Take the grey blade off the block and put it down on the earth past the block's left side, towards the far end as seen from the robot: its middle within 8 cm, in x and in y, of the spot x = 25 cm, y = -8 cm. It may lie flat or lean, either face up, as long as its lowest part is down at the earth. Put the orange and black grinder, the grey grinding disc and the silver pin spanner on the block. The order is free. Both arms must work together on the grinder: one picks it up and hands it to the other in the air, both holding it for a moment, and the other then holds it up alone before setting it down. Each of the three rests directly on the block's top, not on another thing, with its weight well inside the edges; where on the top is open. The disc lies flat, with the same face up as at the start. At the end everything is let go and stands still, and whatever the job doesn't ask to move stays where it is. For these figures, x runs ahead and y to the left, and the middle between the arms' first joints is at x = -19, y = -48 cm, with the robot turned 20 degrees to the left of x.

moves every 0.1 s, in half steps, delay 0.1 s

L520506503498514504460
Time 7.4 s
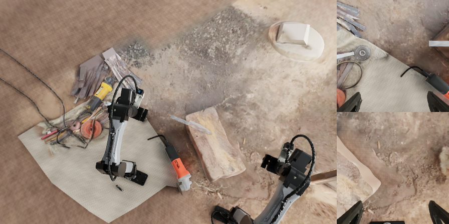C562 R627735307520588543591500459093 L464734376519587545592501460093

L541512504499528508460
L566520508498546514469
L580522510499558518489
L587524512499564521494
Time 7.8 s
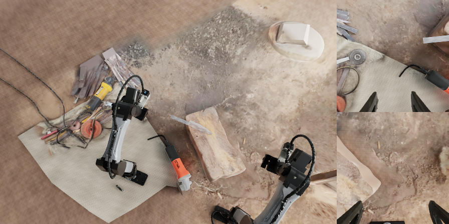C562 R627735307520588543591500459093 L470737376522589540585503447046

L589520515501568522500
L589516515503570520500
L590516512503572520500
L588518511503572520500
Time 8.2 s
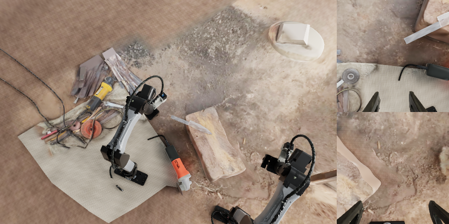C562 R627735307520588543591500459093 L486742379526592529561508421043

L588520506501572522500
L592528503503574520500
L600532502505574519500
L594540499507576520500
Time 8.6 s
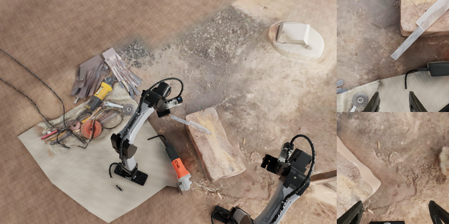C562 R627735307520588543591500459093 L502746382527594521527514405043

L588542501507574520500
L567544502506574521500
L552542503504572522500
L526540498503566523500
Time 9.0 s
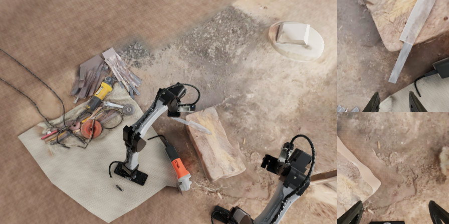C562 R627735307520588543591500459093 L517753383525596514490517402043

L508536491500560523500
L498540487498542517500
L493542488497526512500
L492550486489516516500
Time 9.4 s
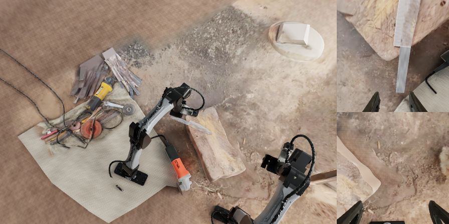C562 R627735307520588543591500459093 L520761384520598509463516409043

L496546488483510518500
L498528491486506515500
L497520490488504511500
L491510482490504510500
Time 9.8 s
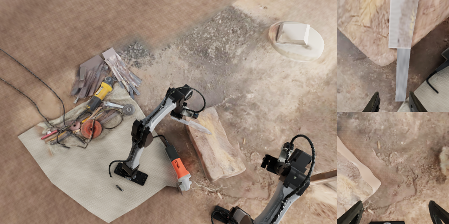C562 R627735307520588543591500459093 L521766385516599505460511409043

L491500482492504506500
L492500483494504505500
L492502483494504505500
L492502483494504505500
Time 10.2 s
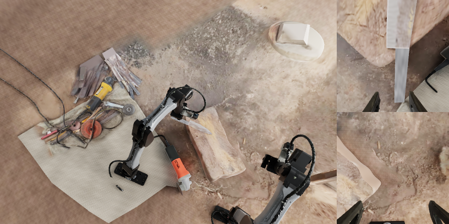C562 R627735307520588543591500459093 L521766384514599504460510409043

L492502483494504505500
L492502483494502505500
L492502483494502505500
L492502483494502505500
L494502485494502505500
L492502483494502505500
L494502485494502505500
L493500488494502505500
L493500488495502504500
L494500489495502504500
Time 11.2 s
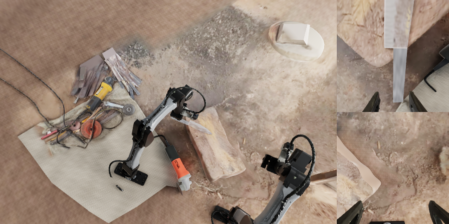C562 R627735307520588543591500459093 L520766384514599503459509409043

L496500491
L496502491
L496500491
L496500491
L496500491
L496500491
L496500491
L498502491
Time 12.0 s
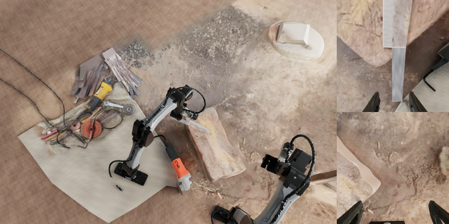C562 R627735307520588543591500459093 L520766383513599503459508409043

L498502494
L499504496
L500504497
hold
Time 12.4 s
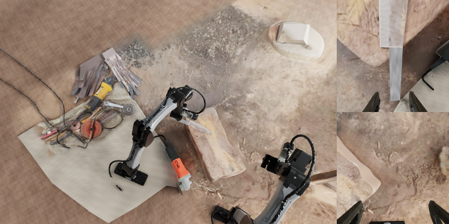C562 R627735307520588543591500459093 L520766383513599502459507409043

L502504499
hold
hold
hold
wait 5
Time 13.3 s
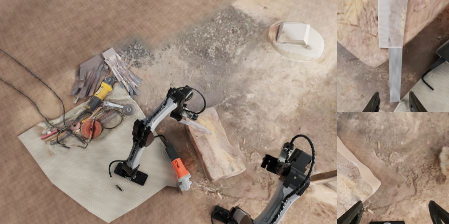C562 R627735307520588543591500459093 L520766383512599502458507409043

L500508500
L500516500
L500528500
L501532502
L502526503
L505514506506500495500
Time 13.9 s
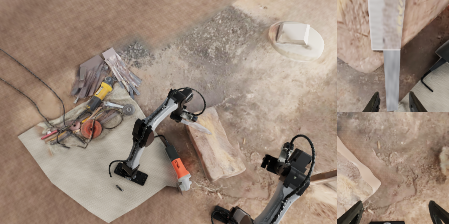C562 R627735307520588543591500459093 L519773382509600499458503409043

L505508506508500494500
L504504505508500494500
L502502503508500494500
L502500503508500494500
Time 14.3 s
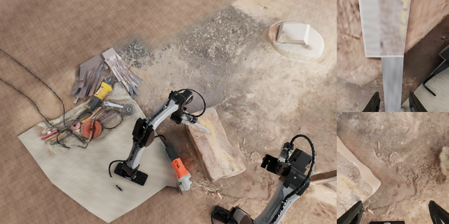C562 R627735307520588543591500459093 L519777382509600498458502409043

L502490503510500493500
L501484504510500493500
L501480504510500493460
L500478503508500494460
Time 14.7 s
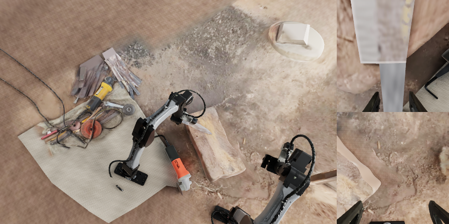C562 R627735307520588543591500459093 L520779382509600498458503409031

L498480501506500495480
L498480501506500495481
L498480501506500495481
L498480501506500495490
L498458501506500495490
L498438501506498495490
L498420501506498495490
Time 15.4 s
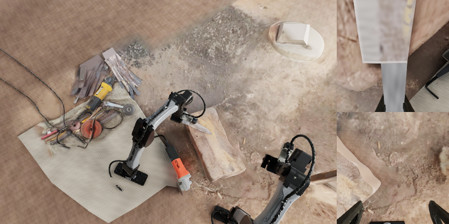C562 R627735307520588543591500459093 L520777382510600499458504410020

L497414500
L492446493
L490480490494498505490
L487510490490498507490
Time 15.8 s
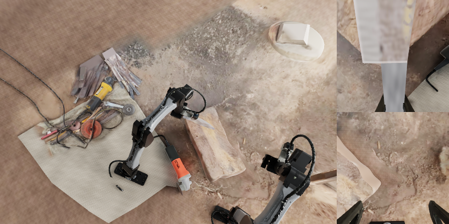C562 R627735307520588543591500459093 L521764384515599505458511410020

L492514493492498506490
L497512500495498504490
L498512501
L500512503
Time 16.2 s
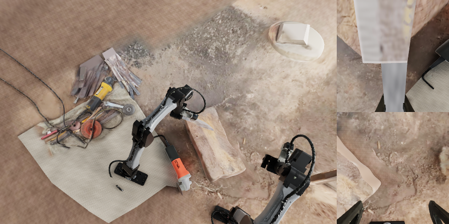C562 R627735307520588543591500459093 L520764382513599503458508410020

L500512503
L501512502
L500512503
L500512503
L500512503
L500512503
L500512503
L498496507507494492490
L497478510517488482490
L469460546520478480490
L444430585521468479490
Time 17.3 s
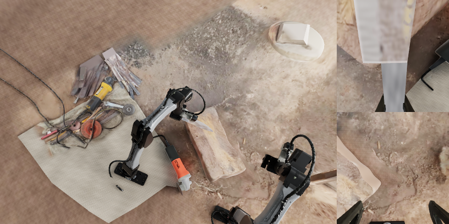C562 R627735307520588543591500459093 L519767382512599502459507409020

L424444621518452484490
L411476628510442490490
L428554597493442500490
L445614570480446507490
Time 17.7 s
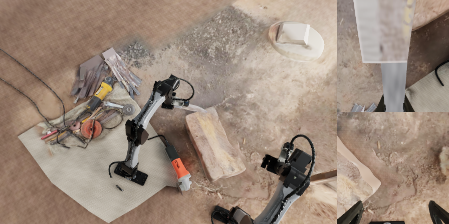C562 R627735307520588543591500459093 L506759399518597516482519403020

L467646545476450511490
L479652539477454510490
L489646536482456509490
L487640535483456511490
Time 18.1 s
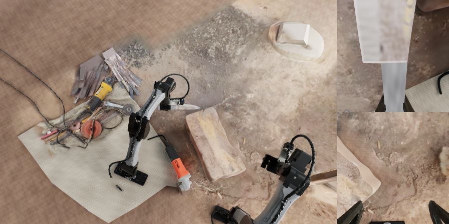C562 R627735307520588543591500459093 L500782404508600502504502400020

L487618532490456507490
L488598524495456506490
L491570517501466502490
L496550518506476501490
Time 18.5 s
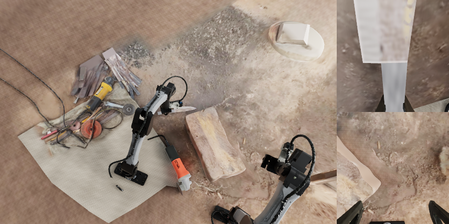C562 R627735307520588543591500459093 L498801406503600494522494403020

L498542517507484500490
L498542517506490501490
L495534514503492500490
L496524511503494500490
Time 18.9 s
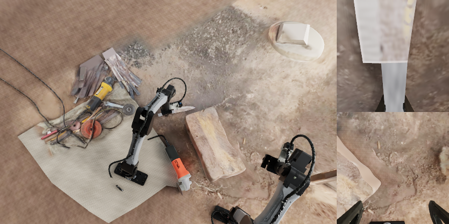C562 R627735307520588543591500459093 L499806407503600496528495404020

L493516508
L492510506
L492508506
L492506506
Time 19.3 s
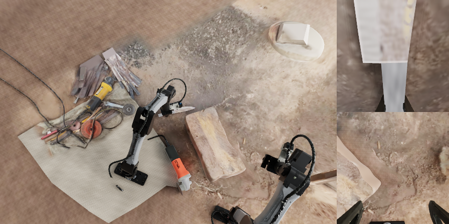C562 R627735307520588543591500459093 L499808408503600496528496404020

L491506504
L491506504
L491506504
L491506504
L491506504
L494504505
L492504503
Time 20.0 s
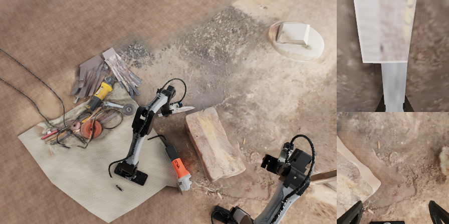C562 R627735307520588543591500459093 L499808408503600497529496404020

L492504503
L492504503
L492504503
L492504503
L492504503
L492504503
L492504503
L492504503
L492504503501498502518
L493504500500498503518
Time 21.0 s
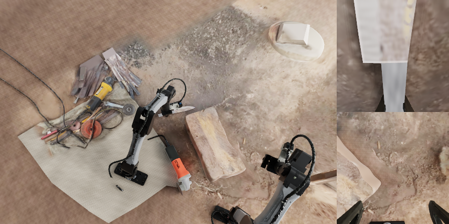C562 R627735307520588543591500459093 L499808408504600497530496405020

L493504500500498503516
L494506502
L494476502501498502500
L490444503504498502500
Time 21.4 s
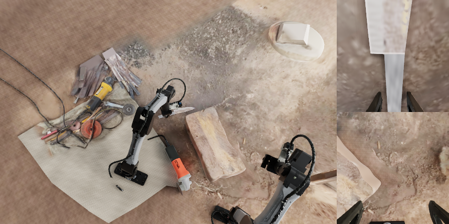C562 R627735307520588543591500459093 L498808408504600497530496405036

L450420503508494501500
L418398502514490499500
L385392497516490498500
L369404496516494498500
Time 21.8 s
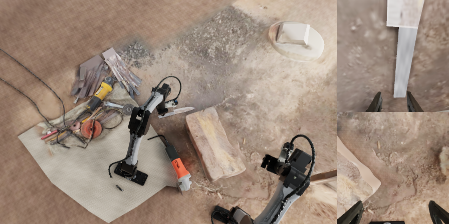C562 R627735307520588543591500459093 L489802409503600500537499407037

L368424498517498499500
L370442498516502501500
L374446500516504501500
L375440504519504498500
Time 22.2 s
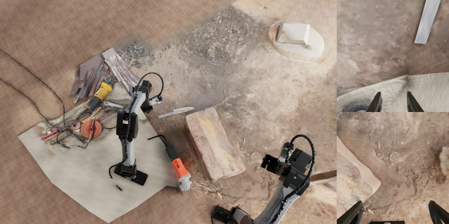C562 R627735307520588543591500459093 L464792408503600506546504411037

L376442506519504498540
L378448505519506498540
L407474510519506498536
L434500512519506495517
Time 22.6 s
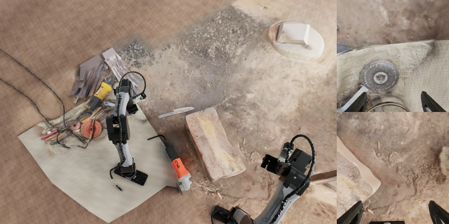C562 R627735307520588543591500459093 L440786408501599513552511415080

L478518517516508495509
L505522524514510495500
L521520531515512496500
L523526533512510496500
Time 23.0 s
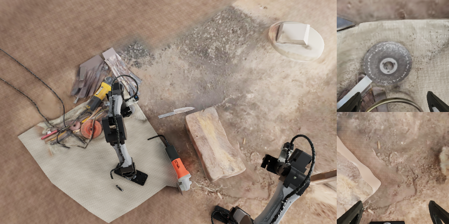C562 R627735307520588543591500459093 L431792408501599517554514417092

L524520525509510496500
L525510519506510495500
L525502516504510495500
L525498513504510495500
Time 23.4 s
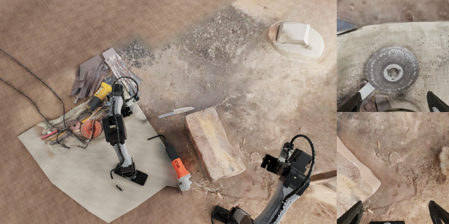C562 R627735307520588543591500459093 L431795410500598520554517417092

L526498511501510494500
L526498511501510494500
L524498509501510494500
L524498509501510494500
L524498509501510494500
L526498508501510494500
L524498509501510494500
L524498509501510494500
L524498509501510494500
L531502514504508495500
L537506519508506494500
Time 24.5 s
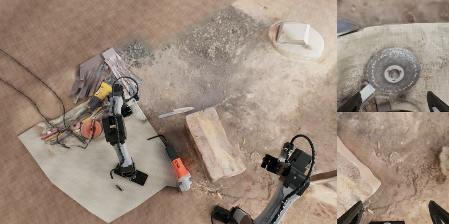C562 R627735307520588543591500459093 L431795410501598521554517417092

L536514521506504495500
L529524518505502494500
L521524517504502495500
L518526514
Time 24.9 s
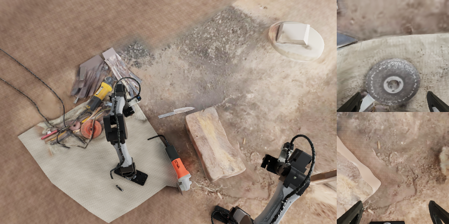C562 R627735307520588543591500459093 L434798413502597523552519417092

L517524512
L517522512
L517522512
L517524512
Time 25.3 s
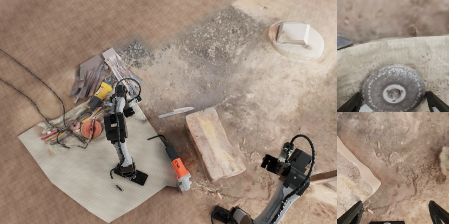C562 R627735307520588543591500459093 L434800413502597523552519417092

L517524512
L517524512
L517524512502502496460
L517524512502502496460
L514524512500502497460
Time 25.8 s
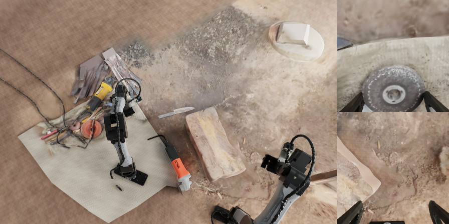C562 R627735307520588543591500459093 L434800413503597523552519417085

L514524512500502497460
L514500512500502497460
L513478510
L510456510
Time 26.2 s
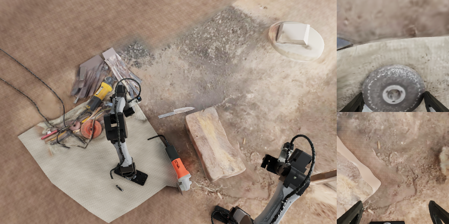C562 R627735307520588543591500459093 L434800413503597523552519417085

L509436508
L509442508
L510458503
L512472499
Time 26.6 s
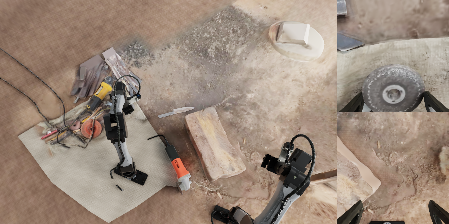C562 R627735307520588543591500459093 L434796415503597523552518417085

L511474502
L512474506
L512472509506502498490
L510472510506502498490
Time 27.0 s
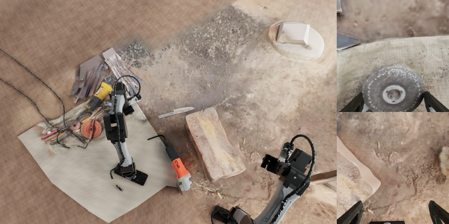C562 R627735307520588543591500459093 L434796414503598521552517416085

L510472510506502498490
L510472510506502498490
L510472510506502498490
L510472510508502497490
L508474511506502498490
L509476508506502498490
L509476508506502498490
L509476508506502498490
L509476508506502498490
L525454503505500496490
L542430499504500495490
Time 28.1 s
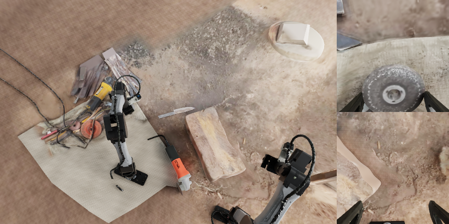C562 R627735307520588543591500459093 L434795414503598521552516416085

L584414484502498493490
L617406472501498492490
L640408456500496490490
L641414451498494491490
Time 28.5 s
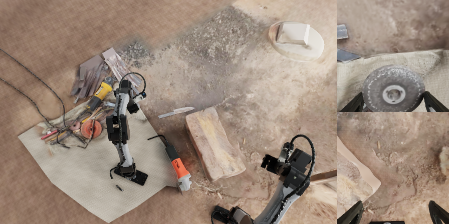C562 R627735307520588543591500459093 L447787412506598520551515415085

L635420450497490492490
L630424449496486491490
L628424450495486494490
L627424449495484494490
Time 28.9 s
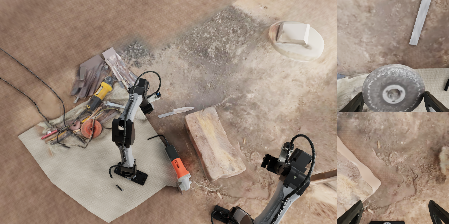C562 R627735307520588543591500459093 L471778405510598517551510414085

L627426449495484494490
L626438447494484495490
L626454447492484496490
L626468447489484498490
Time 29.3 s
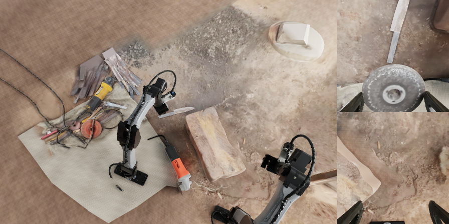C562 R627735307520588543591500459093 L497765397515597517553507415085

L626478447488484497490
L627480449489484496490
L627486449494484492490
L630492449497486490490
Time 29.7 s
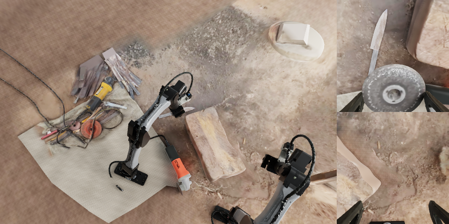C562 R627735307520588543591500459093 L518762391518597514555502416085

L625504453497486490490
L623512460497486490490
L592526473496486491490
L565536480494488495490
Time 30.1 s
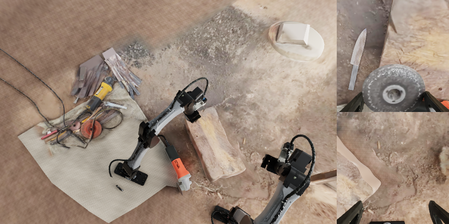C562 R627735307520588543591500459093 L541763382524596513557497418085

L536538491495490496490
L522538503498492497490
L514540505497496502490
L512532503495498506490
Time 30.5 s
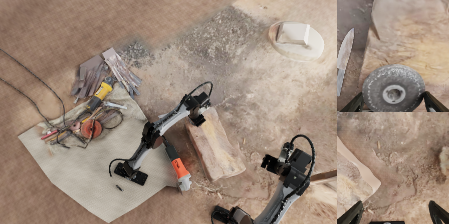C562 R627735307520588543591500459093 L544770380521597510560495420085

L514518505
L510512503
L502504496
L502502496
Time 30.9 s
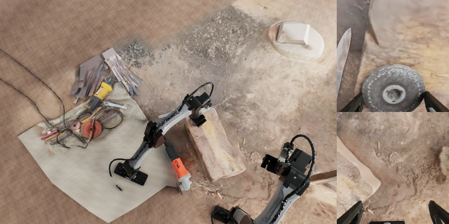C562 R627735307520588543591500459093 L545772381521597509560495420085

L502502496
L502502496
L503502498
L503502498
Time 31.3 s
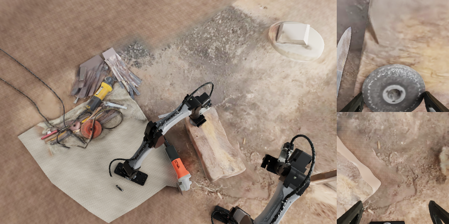C562 R627735307520588543591500459093 L545772381520598509560495420085

hold
hold
hold
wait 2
L503502500500498500514
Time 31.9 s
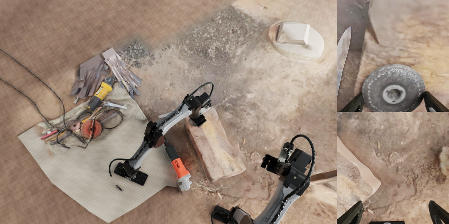C562 R627735307520588543591500459093 L545772381520598509560495420085

L500502500500500500509
L500502500500500500508
hold
L494478499503494498500
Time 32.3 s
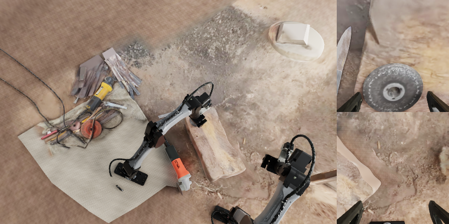C562 R627735307520588543591500459093 L545772381520598509561494421092

L488454497505488494500
L458442504505466496500
L431432512506446498500
L388436525506432501500
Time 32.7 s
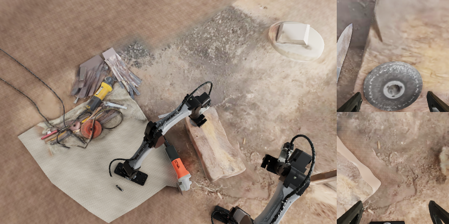C562 R627735307520588543591500459093 L544770380520598509567493426092

L349454542503426508500
L331476555504420509500
L335490560508420507500
L346498555509420506500
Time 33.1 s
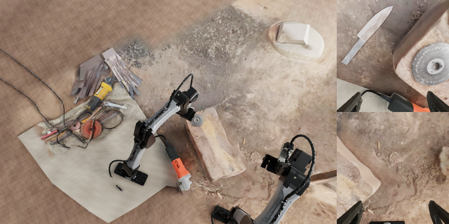C562 R627735307520588543591500459093 L519766387510599514592496460092

L353496554512420503500
L355494557515420504460
L352496557515420504460
L351500555515420506460
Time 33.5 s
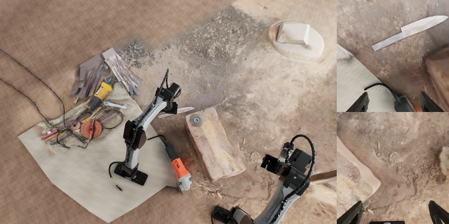C562 R627735307520588543591500459093 L499768394502599517600499495063

L349502552515420506480
L348506551513420508490
L347506546512420509500
L347508546512420509500
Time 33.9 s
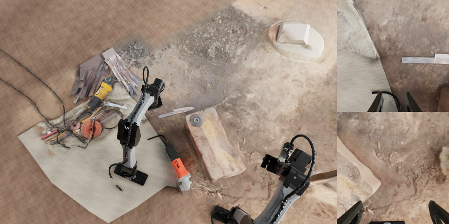C562 R627735307520588543591500459093 L473771403491598518591501541033

L348516545510422510500
L348526545506424511500
L348532548504426512500
L351536548504424512500
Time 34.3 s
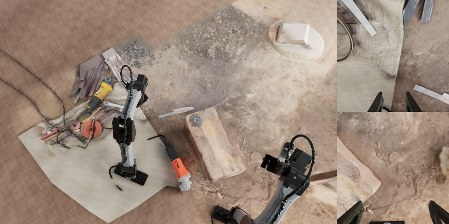C562 R627735307520588543591500459093 L453774409483597515571501571033

L355540544505424514500
L389546529504428512500
L421550515504434512500
L456548505503452510500
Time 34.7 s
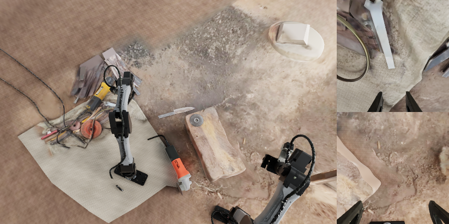C562 R627735307520588543591500459093 L432782417476597508539502592033

L474542502503466510500
L483546501503480510500
L485554494500488510500
L486546491497494510500
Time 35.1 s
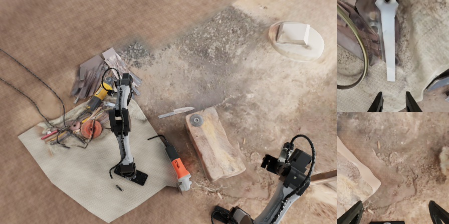C562 R627735307520588543591500459093 L429788418474596505522500597033

L486526495499496508500
L486510498499498508500
L487508492497498510500
L487506490496500508500
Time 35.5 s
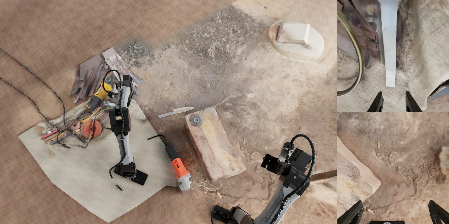C562 R627735307520588543591500459093 L429792418474596506521500598033

L487508490496500508500
L486508488494500509500
L488508487493500508500
L488508487493500508500
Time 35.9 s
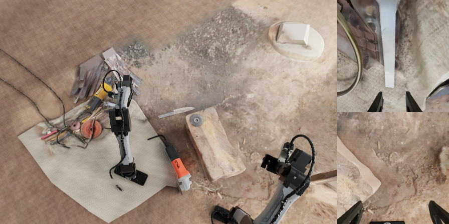C562 R627735307520588543591500459093 L429792419474596507520499598033

L488508487493500508500
L489508486493500508500
L489508486493500508500
L489508486493500508500
L488516484493500510500
L487524482490498513500
L487532482490498513500
L489536486490498510500
L490534487492500509500
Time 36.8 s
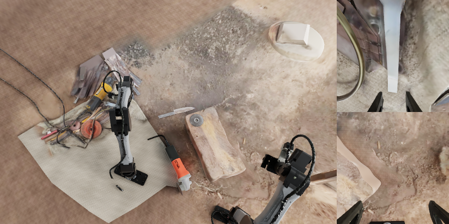C562 R627735307520588543591500459093 L428795417471596503519503598033

L493530490495500506500
L494528492498500507500
L495526494498500507500
L494526495498500507500
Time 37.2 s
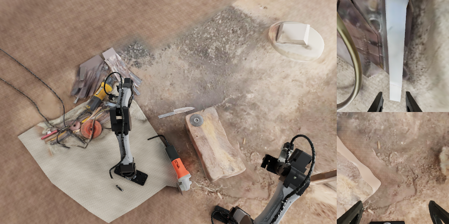C562 R627735307520588543591500459093 L428799417471596502519504598033

L495524496498500507500
L495526494496502505500
L495532494496500505500
L496532491
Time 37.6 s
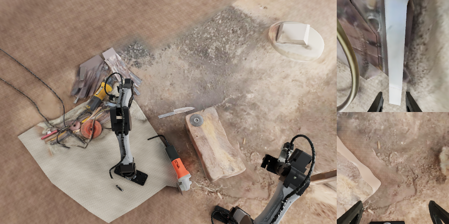C562 R627735307520588543591500459093 L428800417470595502519504598033

L496532491
L498532491496500501467
L498534491496502501467
L499532486493500500484
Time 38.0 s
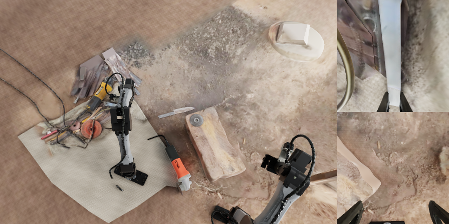C562 R627735307520588543591500459093 L428800418468595504519502598016

L499532486493500500484
L499532483493500500484
L499532483493500500490
L502514489490500500490
L502496496490502500490
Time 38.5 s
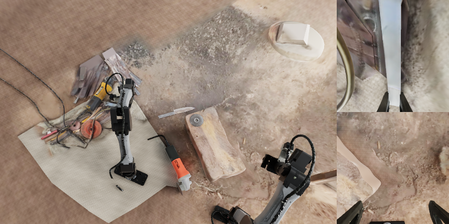C562 R627735307520588543591500459093 L428800418468595505519502598016

L504478502493500500490
L503462508
L503448508
L501442504
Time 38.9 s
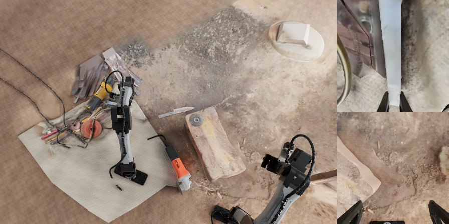C562 R627735307520588543591500459093 L428797420469595503519503598016

L501460494491500502490
L501482484488502501490
L501498479488502501490
L501502479491502502490
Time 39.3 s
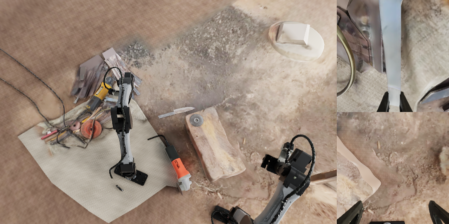C562 R627735307520588543591500459093 L428791423469595504519502598016

L501500484494502502490
L500500487494502502490
L500498487494502502490
L500498487
L500498487
L500498487
L500498487
L500498487
L500498487
L500498487
L500498487
L506482485494514502490
L512466483494526502490
L551452464496546501490
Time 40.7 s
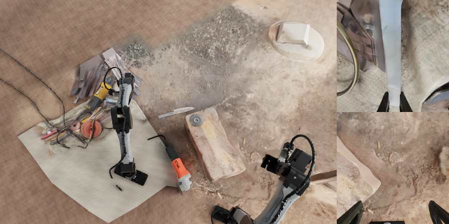C562 R627735307520588543591500459093 L429792421469595502520505598016

L584436449500562500490
L617424436504570499490
L630418446512570496490
L631432451512572496490
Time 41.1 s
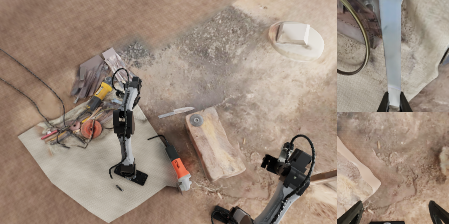C562 R627735307520588543591500459093 L446785409471595506551510585016

L626446447508574494490
L623454444506576495490
L625454443506576495490
L626450442506576495490
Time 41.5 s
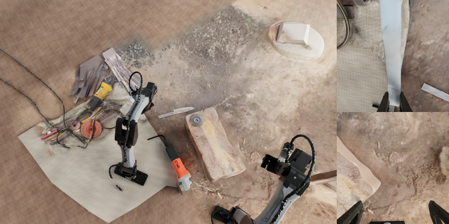C562 R627735307520588543591500459093 L467779398477596516580509559016

L628450440505576494490
L630452436505576494490
L630454429502576493490
L629456425501576494490
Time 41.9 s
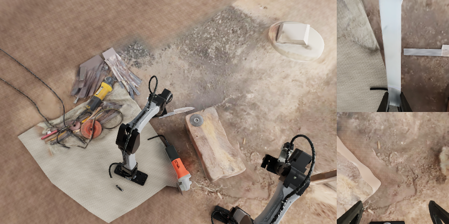C562 R627735307520588543591500459093 L487775389486596523596507528016

L627454426501576494490
L628448433503576490490
L628448438503576490490
L627458439501576492490
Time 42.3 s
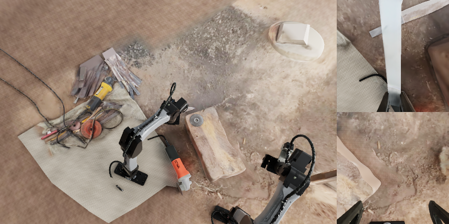C562 R627735307520588543591500459093 L510769375499597525598505483016

L627470439499578496490
L629478435499576496490
L632478432499572496490
L629486435498572494490
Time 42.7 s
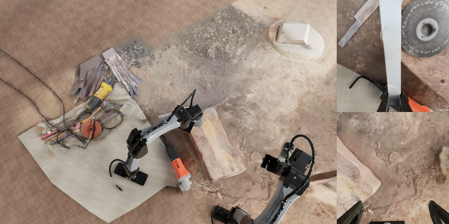C562 R627735307520588543591500459093 L528766365508597522587504451016

L623494437497574492490
L586508457498566494490
L557514472498560494490
L532516489500542493490
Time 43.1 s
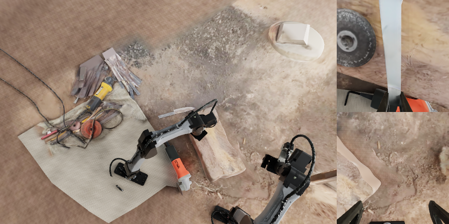C562 R627735307520588543591500459093 L545768354514598514562502422016

L526520501502530489490
L522528503502518489490
L522522506502512486490
L519508505503508488490
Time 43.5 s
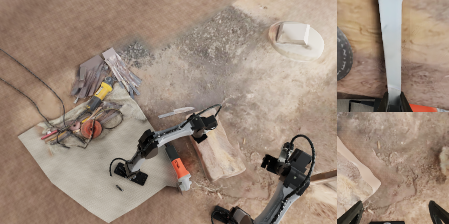C562 R627735307520588543591500459093 L546773354515598512554502416016

L515502504502506489490
L512498503500504490490
L510496503500504493490
L508496501500504493490
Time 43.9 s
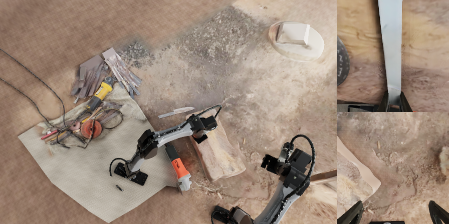C562 R627735307520588543591500459093 L547775354517598513553502415016

L508496501500504493490
L508496501500504493490
L508496501500504493490
L508494501500504493490
L508496501500504493490
L508496501500502493490
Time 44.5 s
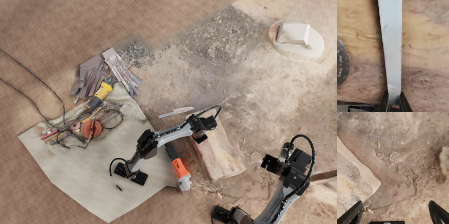C562 R627735307520588543591500459093 L547775354518598513553502415016

L508496501500502493490
L508496501
L508496501
L508496501
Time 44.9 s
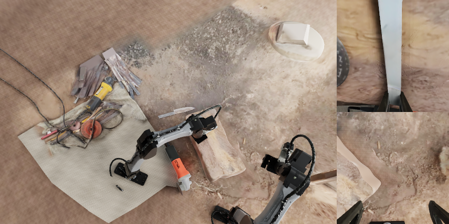C562 R627735307520588543591500459093 L547775354518597513552502415016

R477506500496484498500 L508496501499500496518
R453514498495470496500 L508496501499500496518
R422524496491448494500 L508496501499500496515
R401528492488434491500 L504496502
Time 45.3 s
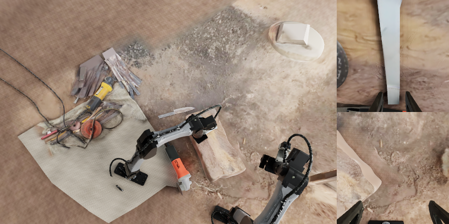C562 R624737308517589543594498466093 L548774354520597513552500414033

R390526491487426490500 L501474502498494501500
R388530487486424491500 L498452501497490502500
R382536484486424491500 L492444496488470504500
R380540481483424491500 L478456487479450509500
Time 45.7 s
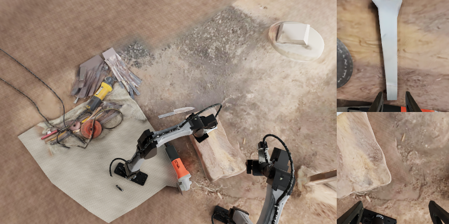C562 R606741308505591542600493503093 L549769355522597513553499415033

R379538476484424489500 L453486468469436516500
R388534475483426488500 L437504457466428521500
R399532469485428486500 L421514439466424521500
R406530466485430486500 L413512428466422518500
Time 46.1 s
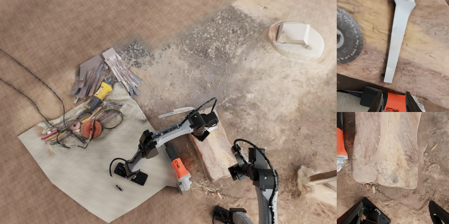C562 R583746305491593534586490550093 L545766351516599506576491436033

R413530461485430486500 L404508420468420514500
R417530460485428486500 L411494419472420509500
R423528458486428485500 L417496417474420505500
R428524454488426487500 L426506418474422505500
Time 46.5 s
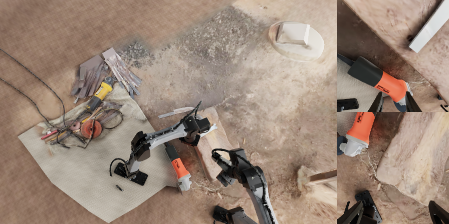C562 R567749300484596525560489579093 L529769339508600494595491470033

R434520450494426485500 L433516425473422508540
R436518446498424481500 L442520434473422508540
R435516441500424480500 L457524447473420508540
R438518442499426476500 L466526455473422508520
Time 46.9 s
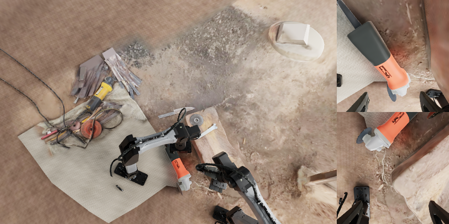C562 R556750294481596519528487595093 L519774329507599484600493501077

R438518442501428474500 L483524471476428505510
R434514440505428476500 L490522480478434507500
R430506438510428480500 L497524490485452504500
R426504436512428483500 L500528497490466503500
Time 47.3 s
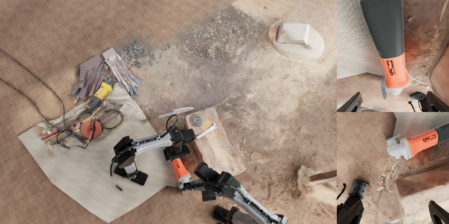C562 R543754284485598512486486598093 L516780324510597476595499532092

R422506434512428483500 L500534497494480502500
R416508433512428483500 L500536500498486501500
R414508433514428485500 L498524501498490501500
R412506434514428485500 L498510501500492503500
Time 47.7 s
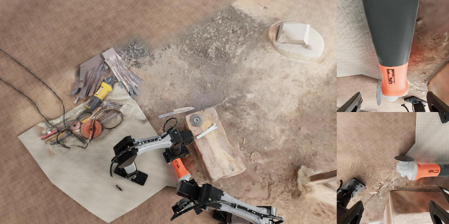C562 R526756270489599512443484581093 L516787323511596474591500541092

R419506436514428485500 L500498503500492503500
R424504440514428485500 L496496501498494504500
R442506451512436486500 L493496500499494506500
R454504459510444487500 L492496499499494506500
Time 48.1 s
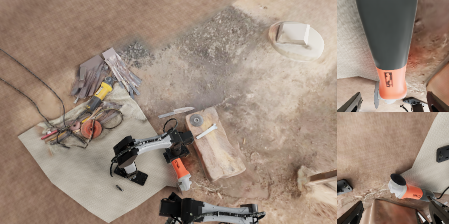C562 R513757260489599513420483557093 L517787324513596474591498541092

R480502477507464490500 L492496499499494506500
R496500491506478491500 L490496500498494507500
R510500500503488490500 L490496500498494507500
R511500502504494492500 L489496498498494507500
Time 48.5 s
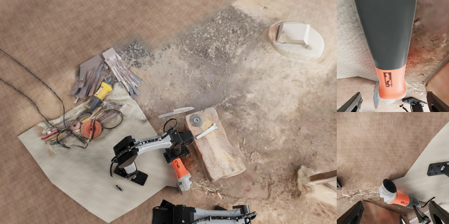C562 R507757256488598513411483542093 L517787324514596474591498541092

R513502500501496492500 L489496498498496507500
R513502500501496492500 L489496498498494507500
R512502499501496492500 L489496498498494507500
R513502500501496492500 L489496498498494507500
R513502500501496492500 L489496498498496507500
R510502500501496492500 L489496498498494507500
R510502500501498492500 L489496498498496507500
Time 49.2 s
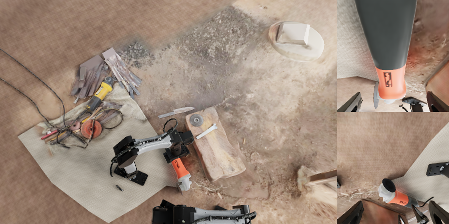C562 R507757256488598514410483540093 L517787324514596474591498542092

R510502500501498492500 L489496498498496507500
R512504499501498492500 L489496498498496507500
R512504499501498492500 L492512496498494507500
R512502499501498492500 L495528496497494510500
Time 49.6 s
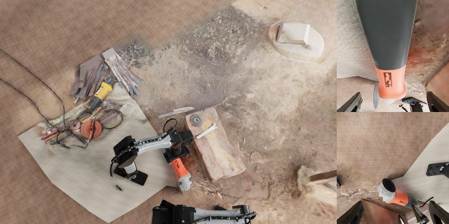C562 R507757256488598514410484540093 L517787324514596475591498542092

R512502499501498492500 L495546496497494510500
R512502499501498492500 L496558495497494510500
R512502499502498493500 L498560497498496507500
R510502500502498493500 L502556499
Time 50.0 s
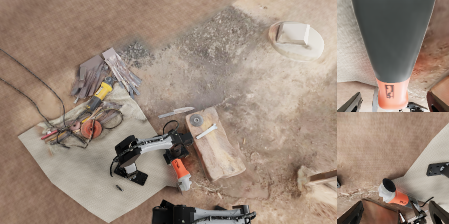C562 R507757256488598514410484540093 L516793323511596474590502544092

R510502500501498494500 L503544500
R509502498501498494500 L504538499
R509502498 L502524499
R509502498 L500516497
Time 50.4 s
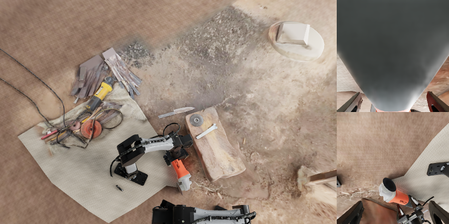C562 R508757256489598514410484540093 L516800323512596474590501544092

R509502498 L498508497
R509502498 L495508496
R506502498 L492508496498498507500
R504502499 L492508493498498507500
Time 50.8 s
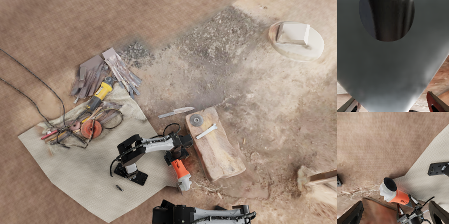C562 R508757256490599514410485540093 L517800324513596474590500544092

L491508494498498507500
L491508494498498507500
L491506494498498507500
L491506494498498507500
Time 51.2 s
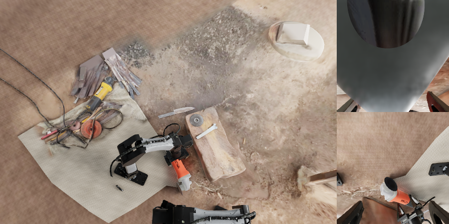C562 R509757256491599514409486539093 L517801324513596474590499544092

L491506494498498507500
L491506494498498507500
L491506494498498507500
L486508491498498507500
L479510486498498507500
L482510489499500506460
L491502494500500503460
L492500496500500503460
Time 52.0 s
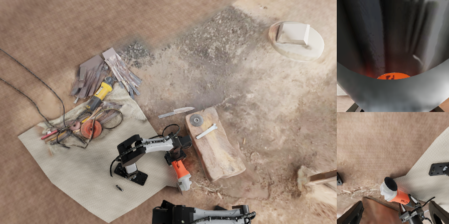C562 R509757256491599514409486539093 L516802323512596474589501545066

L491502494500500503460
L491502494500500503460
L491502494500500503460
L491474494
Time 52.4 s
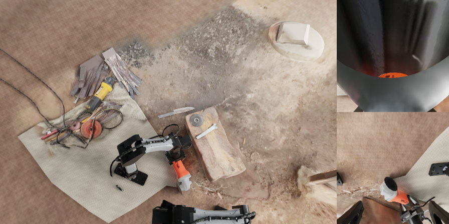C562 R509757256491599514409486539093 L516802323512596474589501546059

L491446494
L492414496
L492384496
L498356491499516498490
L514336479493532488490
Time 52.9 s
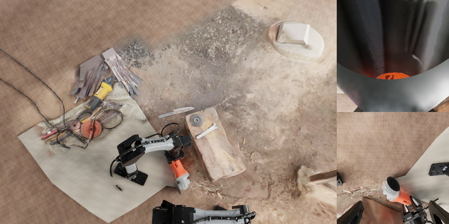C562 R509757256491599514409486539093 L511797325501598478588509546059

L525340451487548480490
L522356423484560479490
L511390386482566486490
L499414363481568492490
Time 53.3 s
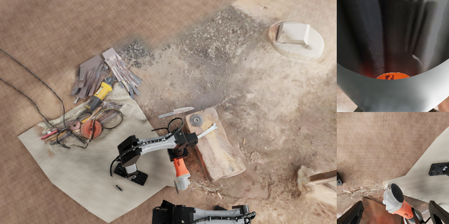C562 R509757256491599514409486539093 L517784322502598480596504527059

L499428353481566495490
L504432356481564495490
L514432364481560492490
L518432368480556490490
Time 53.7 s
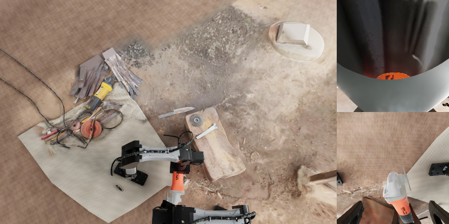C562 R509757256491599514409486539093 L517782302491598480599508491059

L514432384480548490490
L504434396480542493490
L495434431479526496490
L489434456480514497490
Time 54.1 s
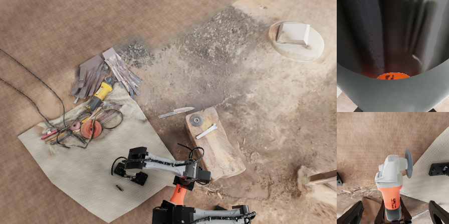C562 R509757256491599514409486539093 L521782286488598482594505465059

L486432475480506497490
L486430478480502497490
L487432477480502497490
L490432477480502497490
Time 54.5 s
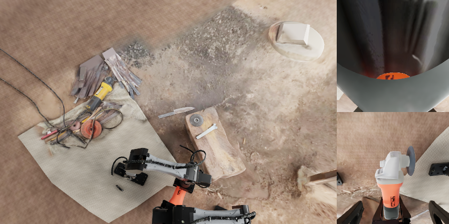C562 R509757256491599514409486539093 L521782285486598482592506462059

L490432477480502497490
L490432477480502497490
L490432477480502497490
L490432477480502497490
L490432477479502496490
L490432477479502496490
R503502508 L490432477482502496490
R505504516500500497500 L490432477480500497490
R507508522 L490432477479500496490
R509510526501500494500 L490432477480500497490
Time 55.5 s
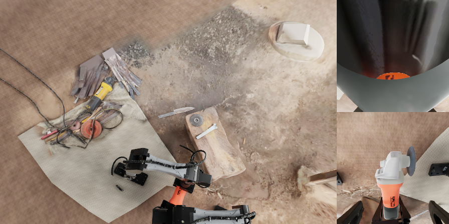C562 R509757256491599514409486539093 L521782285486597483592506462059

R512512529500500493500 L490432477480502497490
R513514528500500493500 L490432477481500495490
R515516526501500492500 L490432477479500496490
R518518527500500490500 L490434477480500497490
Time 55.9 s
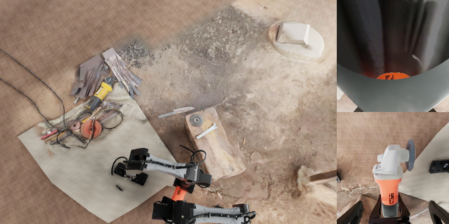C562 R510758261492599515409487539093 L521782285486597483592506462059

R518518527500498490500 L490434477479500496490
R518518527500498490500 L490434477482500496490
R518520527500498490500 L490434477479500496490
R519520525500498490500 L490432477479500496490
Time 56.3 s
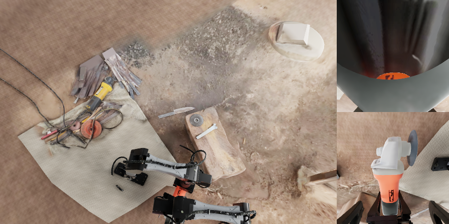C562 R511759265494599515409489539093 L521782285486597483592506462059

R515518519501500492500 L490434477480500497490
R511514512500500493500 L490434477480500497490
R509512506 L490434477479500496490
R508512504 L490434477481500495490
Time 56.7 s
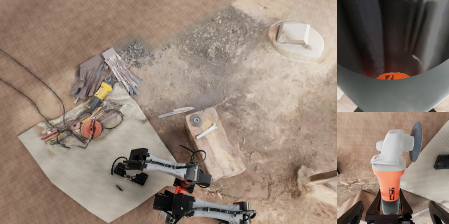C562 R512759267496599515408490539093 L521782285486597483592506462059

R508510504 L490434477479500496490
R508510504 L490434477480500497490
R508510504 L490434477480500497490
R508510504 L490434477479500496490
R508510504 L490434477479502496490
R508510504 L490434477480502497490
R506508501 L490434477480500497490
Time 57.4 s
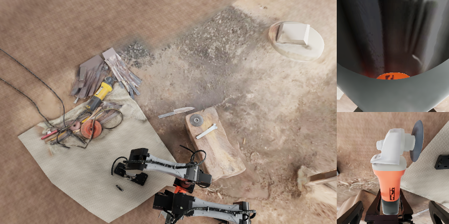C562 R512760267497599515408491539093 L521782285486597483592506462059

R506506501 L490434477480500497490
R504506499 L490432477479500496490
R504506499 L490432477479500496490
R504506499 L490434477480500497490
R506506501 L490434477480500497490
R506506501 L490432477481500495490
R503504500 L490434477480500497490
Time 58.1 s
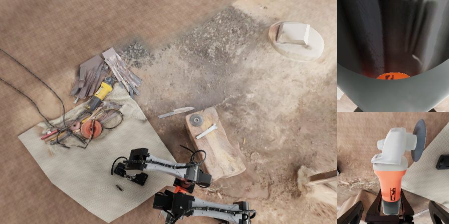C562 R513761267498599515408492539093 L521782285486597483592506462059

L490434477480500497490
R500500500 L500500500500500500490
hold
L499496498
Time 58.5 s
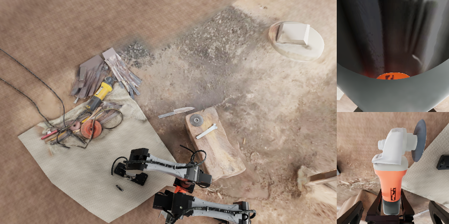C562 R513761267498599515408492539093 L521784286486598484592507462059

L498472491493500498490
L497450482488500494490
L493446480486500495490
L490444480485500496490
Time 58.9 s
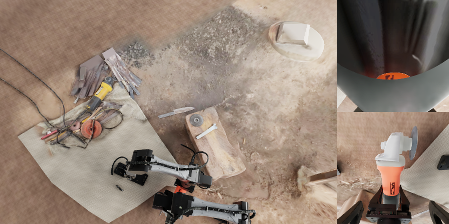C562 R513761267499599515408493539093 L522789287485598489592510462059

L489444483486498498490
L488444481486498498490
L488444481486500498490
L488444481486500498490
L488444481486500498490
L488444481486500498490
L488444481486500498490
L488446481486500498490
L488450481486500498490
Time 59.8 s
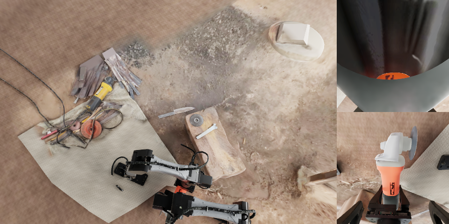C562 R513761267499599515408493539093 L522788287485598488592509462059

L488458484487500500490
L485466486490500500490
L484470489491500502490
L487470490492500499490
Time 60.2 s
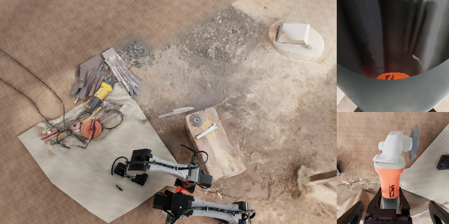C562 R513761267499599515408493539093 L522786286486598486592508462059

L489470488492500499490
L489470488492500499490
L489472488492500499490
L490470490492500499490
L490470490492500499490
L490470490492500499490
L489470488492500499490
L489470488492500499490
L490474490492500499490
L493478490492500499490
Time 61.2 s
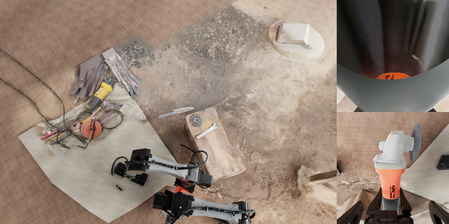C562 R513761267499599515408493539093 L522785286486598486592508462059

L493480490493500500490
L496480491493500500490
L496480491493500500490
L496482491493500498490
L494484492493500500490
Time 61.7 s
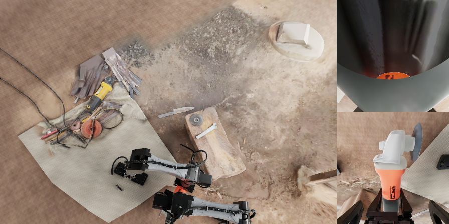C562 R513761267499599515408493539093 L522784286486598486592508462059

L494486492493500500490
L493486490493500500490
L493486490493500500490
L494484492493500500490
L494486492494500499490
L494486492494500499490
L494486492493500500490
L494486492493500500490
L494486492494500499490
R503518508503500498500 L494486492493500500490
R508536514505502494500 L494486492493500500490
R511554522507502490500 L494486492494500499490
R514562525508502487500 L494486492494500499490
R509560526509502488500 L494486492493500500490
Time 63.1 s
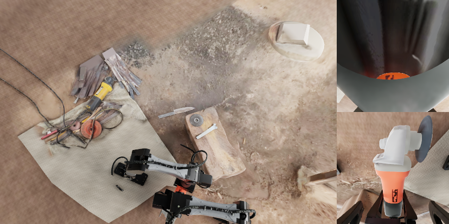C562 R514766269503599516408496540093 L522784286486598486592508462059

R509562526509502488500 L494486492493500500490
R507564525508500491500 L494486492494500499490
R508564527507500492500 L494486492494500499490
R508560527505498496500 L494486492493500500490
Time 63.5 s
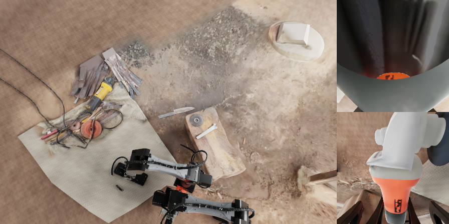C562 R516775272509598519409500542093 L522784286486598486592508462059

R507556525 L494484492494500499490
R507550522 L494484492494500499490
R503542518 L494486492493500500490
R500528513 L494486492493500500490
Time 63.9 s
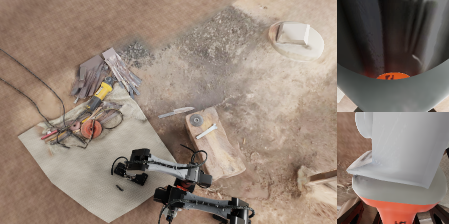C562 R518783276512597520410502543093 L522784286486598486592508462059

R499516506 L494486492494500499490
R501508504503496500460 L494486492494500499490
R506508501502498499460 L494486492493500500490
R508508501500498497460 L494486492493500500490
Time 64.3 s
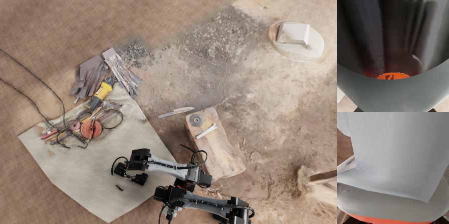C562 R517785277510597521409500542067 L522784286485598486592508462059

R504508502502498499460 L496486491493500498490
R504508502502498499460 L496486491493498498490
R504508502502498499460 L496486491493498498490
R504508502 L496486491493500498490
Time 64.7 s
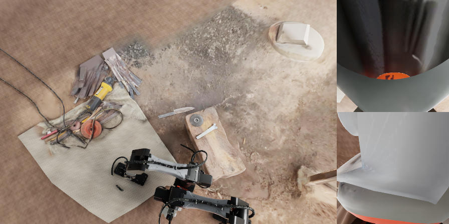C562 R518785277510597521409501542060 L521784286485598486592508461059

R504508502 L496486491493500498490
R504508502 L496486491493500498490
R506508501 L496486491492500499490
R504506499 L496484488492498499490
R503506498 L495486486490500500490
R503506498 L495486486490502500490
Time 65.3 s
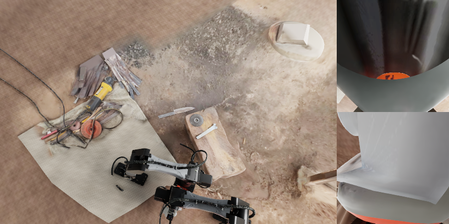C562 R518785278510597522409500541060 L522784287486598487592509463059

R503506498 L495484486490502500490
R503506498 L495484486490502500490
R503506498 L495484486490502500490
R503506498 L495484486490502500490
R503506498 L495484486490502500490
R503506498 L495486486492502499490
R498484507506500505490 L493506498498502504490
R495462519513500510490 L490526510504502509490
R491440527521502517490 L486544518510504513490
R488418537529502521490 L483562528516504518490
R489420536527502519490 L485560526518504517535
R491420534527502519490 L485560526516504515535
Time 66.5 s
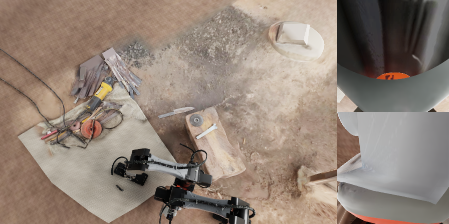C562 R517785278509597522409499541060 L521784287485598487592509463061

R494420535527502519490 L496532538514504509529
R498420534526504518490 L509508558518502501500
R503420533526504515490 L515476579522498499500
R501422532525504516490 L518458599526496498500
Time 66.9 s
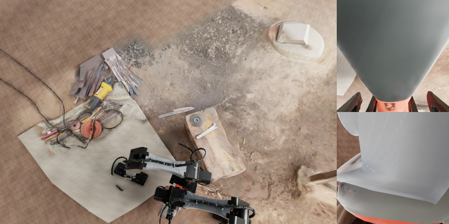C562 R516785278507597523408498540060 L521775287488597478592503462092

R501422532525504516490 L467472605528476501500
R501422532525504516490 L415496607531458504500
R503390530526504521490 L379520615529440508500
R503358530529504525490 L380528624528428507500
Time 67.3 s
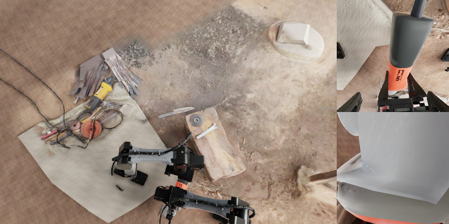C562 R516785278508597523408498540060 L513761296500597476596494474092

R503324530532504536490 L417552646528424511500
R500292533537506545490 L444574661527426519500
R499274536540506555490 L469580667521432524500
R507272535540508555490 L477580668517440525500
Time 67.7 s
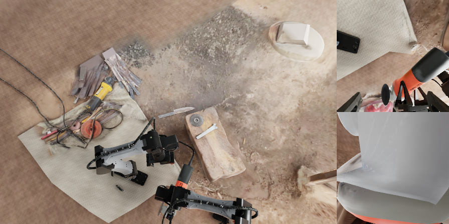C562 R516772279500597526409490540060 L494757315516596479597488520092

R528294544536516548490 L482570662513448523500
R544316552534526542490 L483566659508452524500
R569352568528544537490 L488560637504462525500
R586378583527562535490 L492550619504470525500
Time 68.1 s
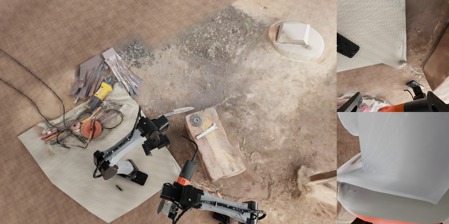C562 R520758282495596529413482545060 L492757332524595481587488549092

R597392592527572535490 L493554586505484526500
R600400592528576537490 L488560564505492529500
R599406588531574537490 L484570552505498534500
R600414585532574536490 L483572551504498535500
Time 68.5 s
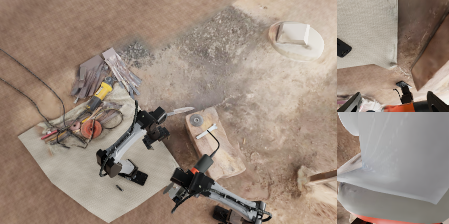C562 R532755292502596529432480570060 L493754337529594482583485553092

R600420582533572533490 L482572552505496536500
R597424582533572530490 L482572552505496536500
R593422580533572530490 L482572552505496536500
R592422578533570527490 L482572552505496536500
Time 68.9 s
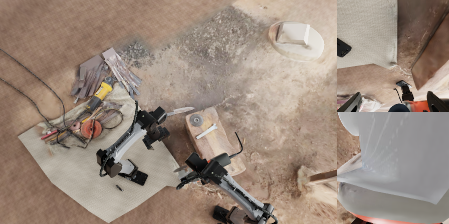C562 R550755305510596527468477592060 L493754337529594482583485553092

R591420577533570527490 L480572553505496536500
R589420578535570526490 L480572553505496536500
R586420580537570525490 L479572551505496536500
R581420587537568522490 L480572550505496536500
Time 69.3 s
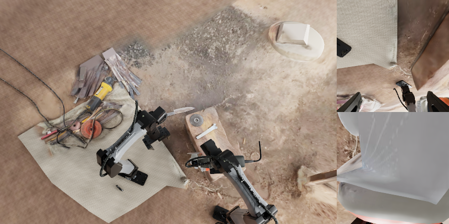C562 R566755314514597522505477597060 L493754337529594482583484553092

R564430582537562519490 L480572550505496536500
R551442574536556518490 L480572550505496536500
R532460556531536511490 L480572550505496536500
R515472544525520506490 L480572550505496536500
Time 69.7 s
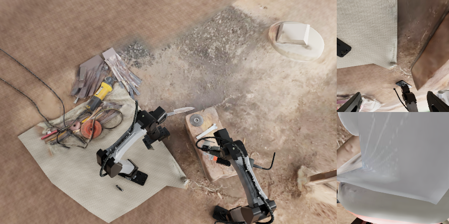C562 R577757322517597516534479592060 L493755337529594481583485553092

R505478529516510501490 L480568550507496535500
R502484519506506498490 L481556547510498530500
R506486511496506495490 L483538543514498522500
R508484504492506493490 L485528539516498518500
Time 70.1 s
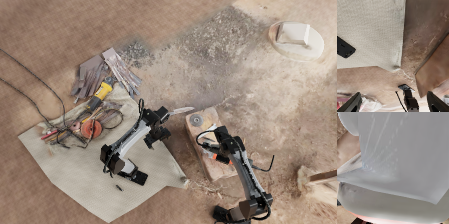C562 R576763324517598509536485592060 L493760338522595477584494554092

R504476502496504495490 L485526536516498518500
R502480499499504498490 L485526536516500518500
R498492497498504501490 L487526535515500516500
R493504498494504502490 L487526535515500516500
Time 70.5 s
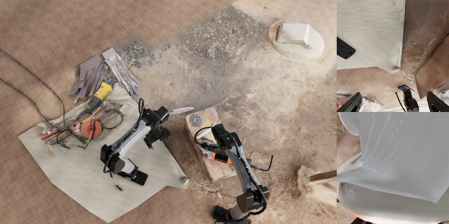C562 R576766324518598503536491593060 L493760339521595478584494554092

R489516496490504503490 L485526534515500516500
R488528494485504504490 L485526534515500516500
R488528494485504504490 L485526534515500516500
R491526494487504502490 L485524534515500516500
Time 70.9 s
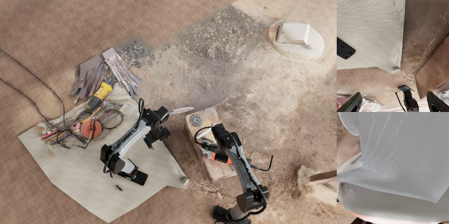C562 R576766324518598503536491593060 L493760339521595478584494554092

R489526496487504502490 L485524534515500516500
R489526496487504502490 L486522531514500515500
R488526494487504502490 L487520530512498516500
R488526494488504501490 L488520527511500514500
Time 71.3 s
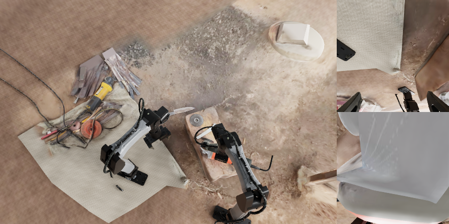C562 R576766324518598502536492593060 L492761340521596479584494554092

R491526494488506501490 L488520527511500514500
R491526494488506501490 L488520527511500514500
R492526496488506501490 L488520527511498514500
R491526494488506501490 L488520527511500514500
R491526494488506501490 L488520527511500514500
R491526494488506501490 L487520525511500514500
R492526496488506501490 L487520525511498514500
R494526495488506501490 L487520525511500514500
R492526493488506501490 L488518527511500514500
R491526494488506501490 L488518527511500514500
R491526494488506501490 L487518525511498514500
R491526494488506501534 L488518527511500514500
R491526494488506501534 L488518527511500514500
R491526494490506503529 L488518527511500514500
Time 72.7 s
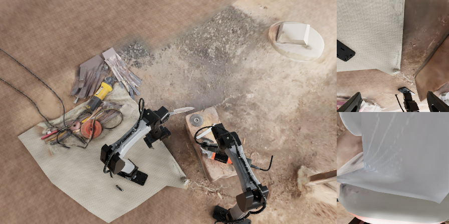C562 R576767324518598500536493593078 L492761340521596480584494554092

R493506498496504505500 L488518527511500514500
R500486497510502503500 L488518527511500514500
R502468499524502505500 L488516524510500513500
R502440496531502504500 L491512517508500511500
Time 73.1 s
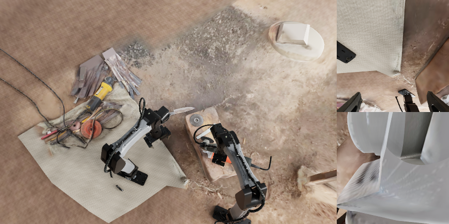C562 R574769324515599499538495592093 L492762342517597481584495554092

R504410495535502506500 L491506512506500508500
R506394478543500507500 L492504506505498506500
R510392457549500508500 L494504505
R516406428548500507500 L495504504
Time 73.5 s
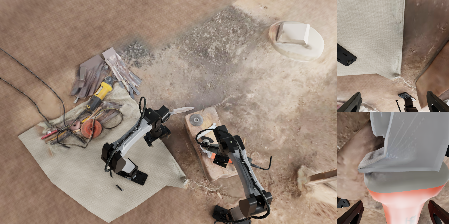C562 R575762322513599511539485591093 L491763342516597483584496554092

R517422414542500506500 L495504504
R516440422530500503500 L495504504
R516450432520500503500 L494504502
R511466459511502502500 L494504502
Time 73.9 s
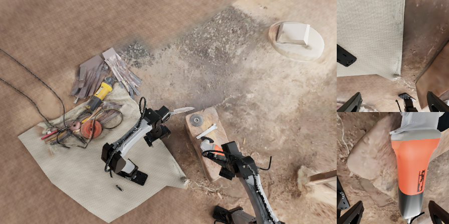C562 R578750308509595530539469587093 L491763343516597483584495554092

R509478476507502500500 L494504502
R505484486507502500500 L494502502
R504484492507500500500 L495502504
R504482492507500500500 L497502502
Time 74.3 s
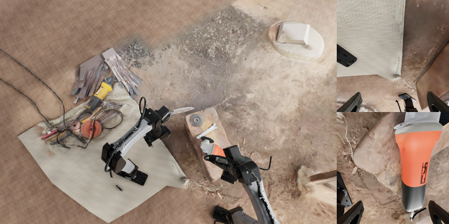C562 R578750306509595529540469587093 L491763343515597483584496554092

R502482493508500501500
R504482495508500501500
R504480495508500501500
R504480495508500501500
R504480495508500501500
R504480495508500501500
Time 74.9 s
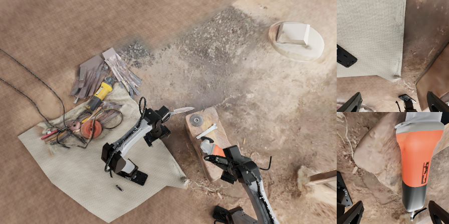C562 R578750306510595529539470587093 L491763343515598484584496554092

R504480495508500501500
R504482495508500501500
R502482496508500501500
R500488500
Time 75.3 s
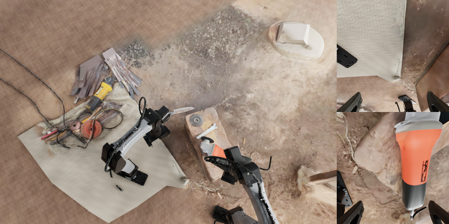C562 R579749305509595530540468586093 L491763343514598485584496555092

R500492503
R500492503
R498492504
R498492504
R498492504
R498492504
R498492504
R498492504
R500494503
hold
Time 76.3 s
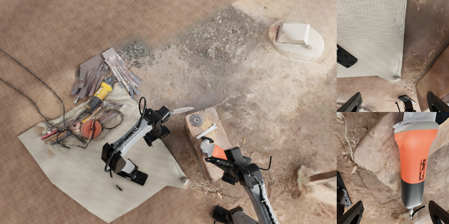C562 R579748305509594532540467586093 L491763343514598485584497555092

hold
hold
hold
hold
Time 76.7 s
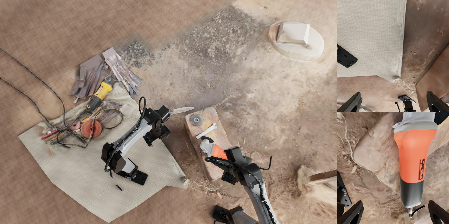C562 R579748305509594532540467586093 L491763343514598485584497555092

hold
hold
hold
hold
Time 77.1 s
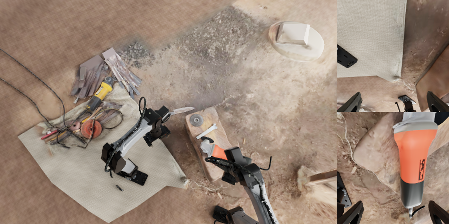C562 R579748305509594532540467586093 L491763343514598485584497555092

hold
hold
hold
hold
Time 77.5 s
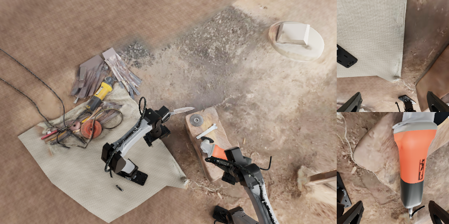C562 R579748305509594532540467586093 L491763343514598485584497555092

done
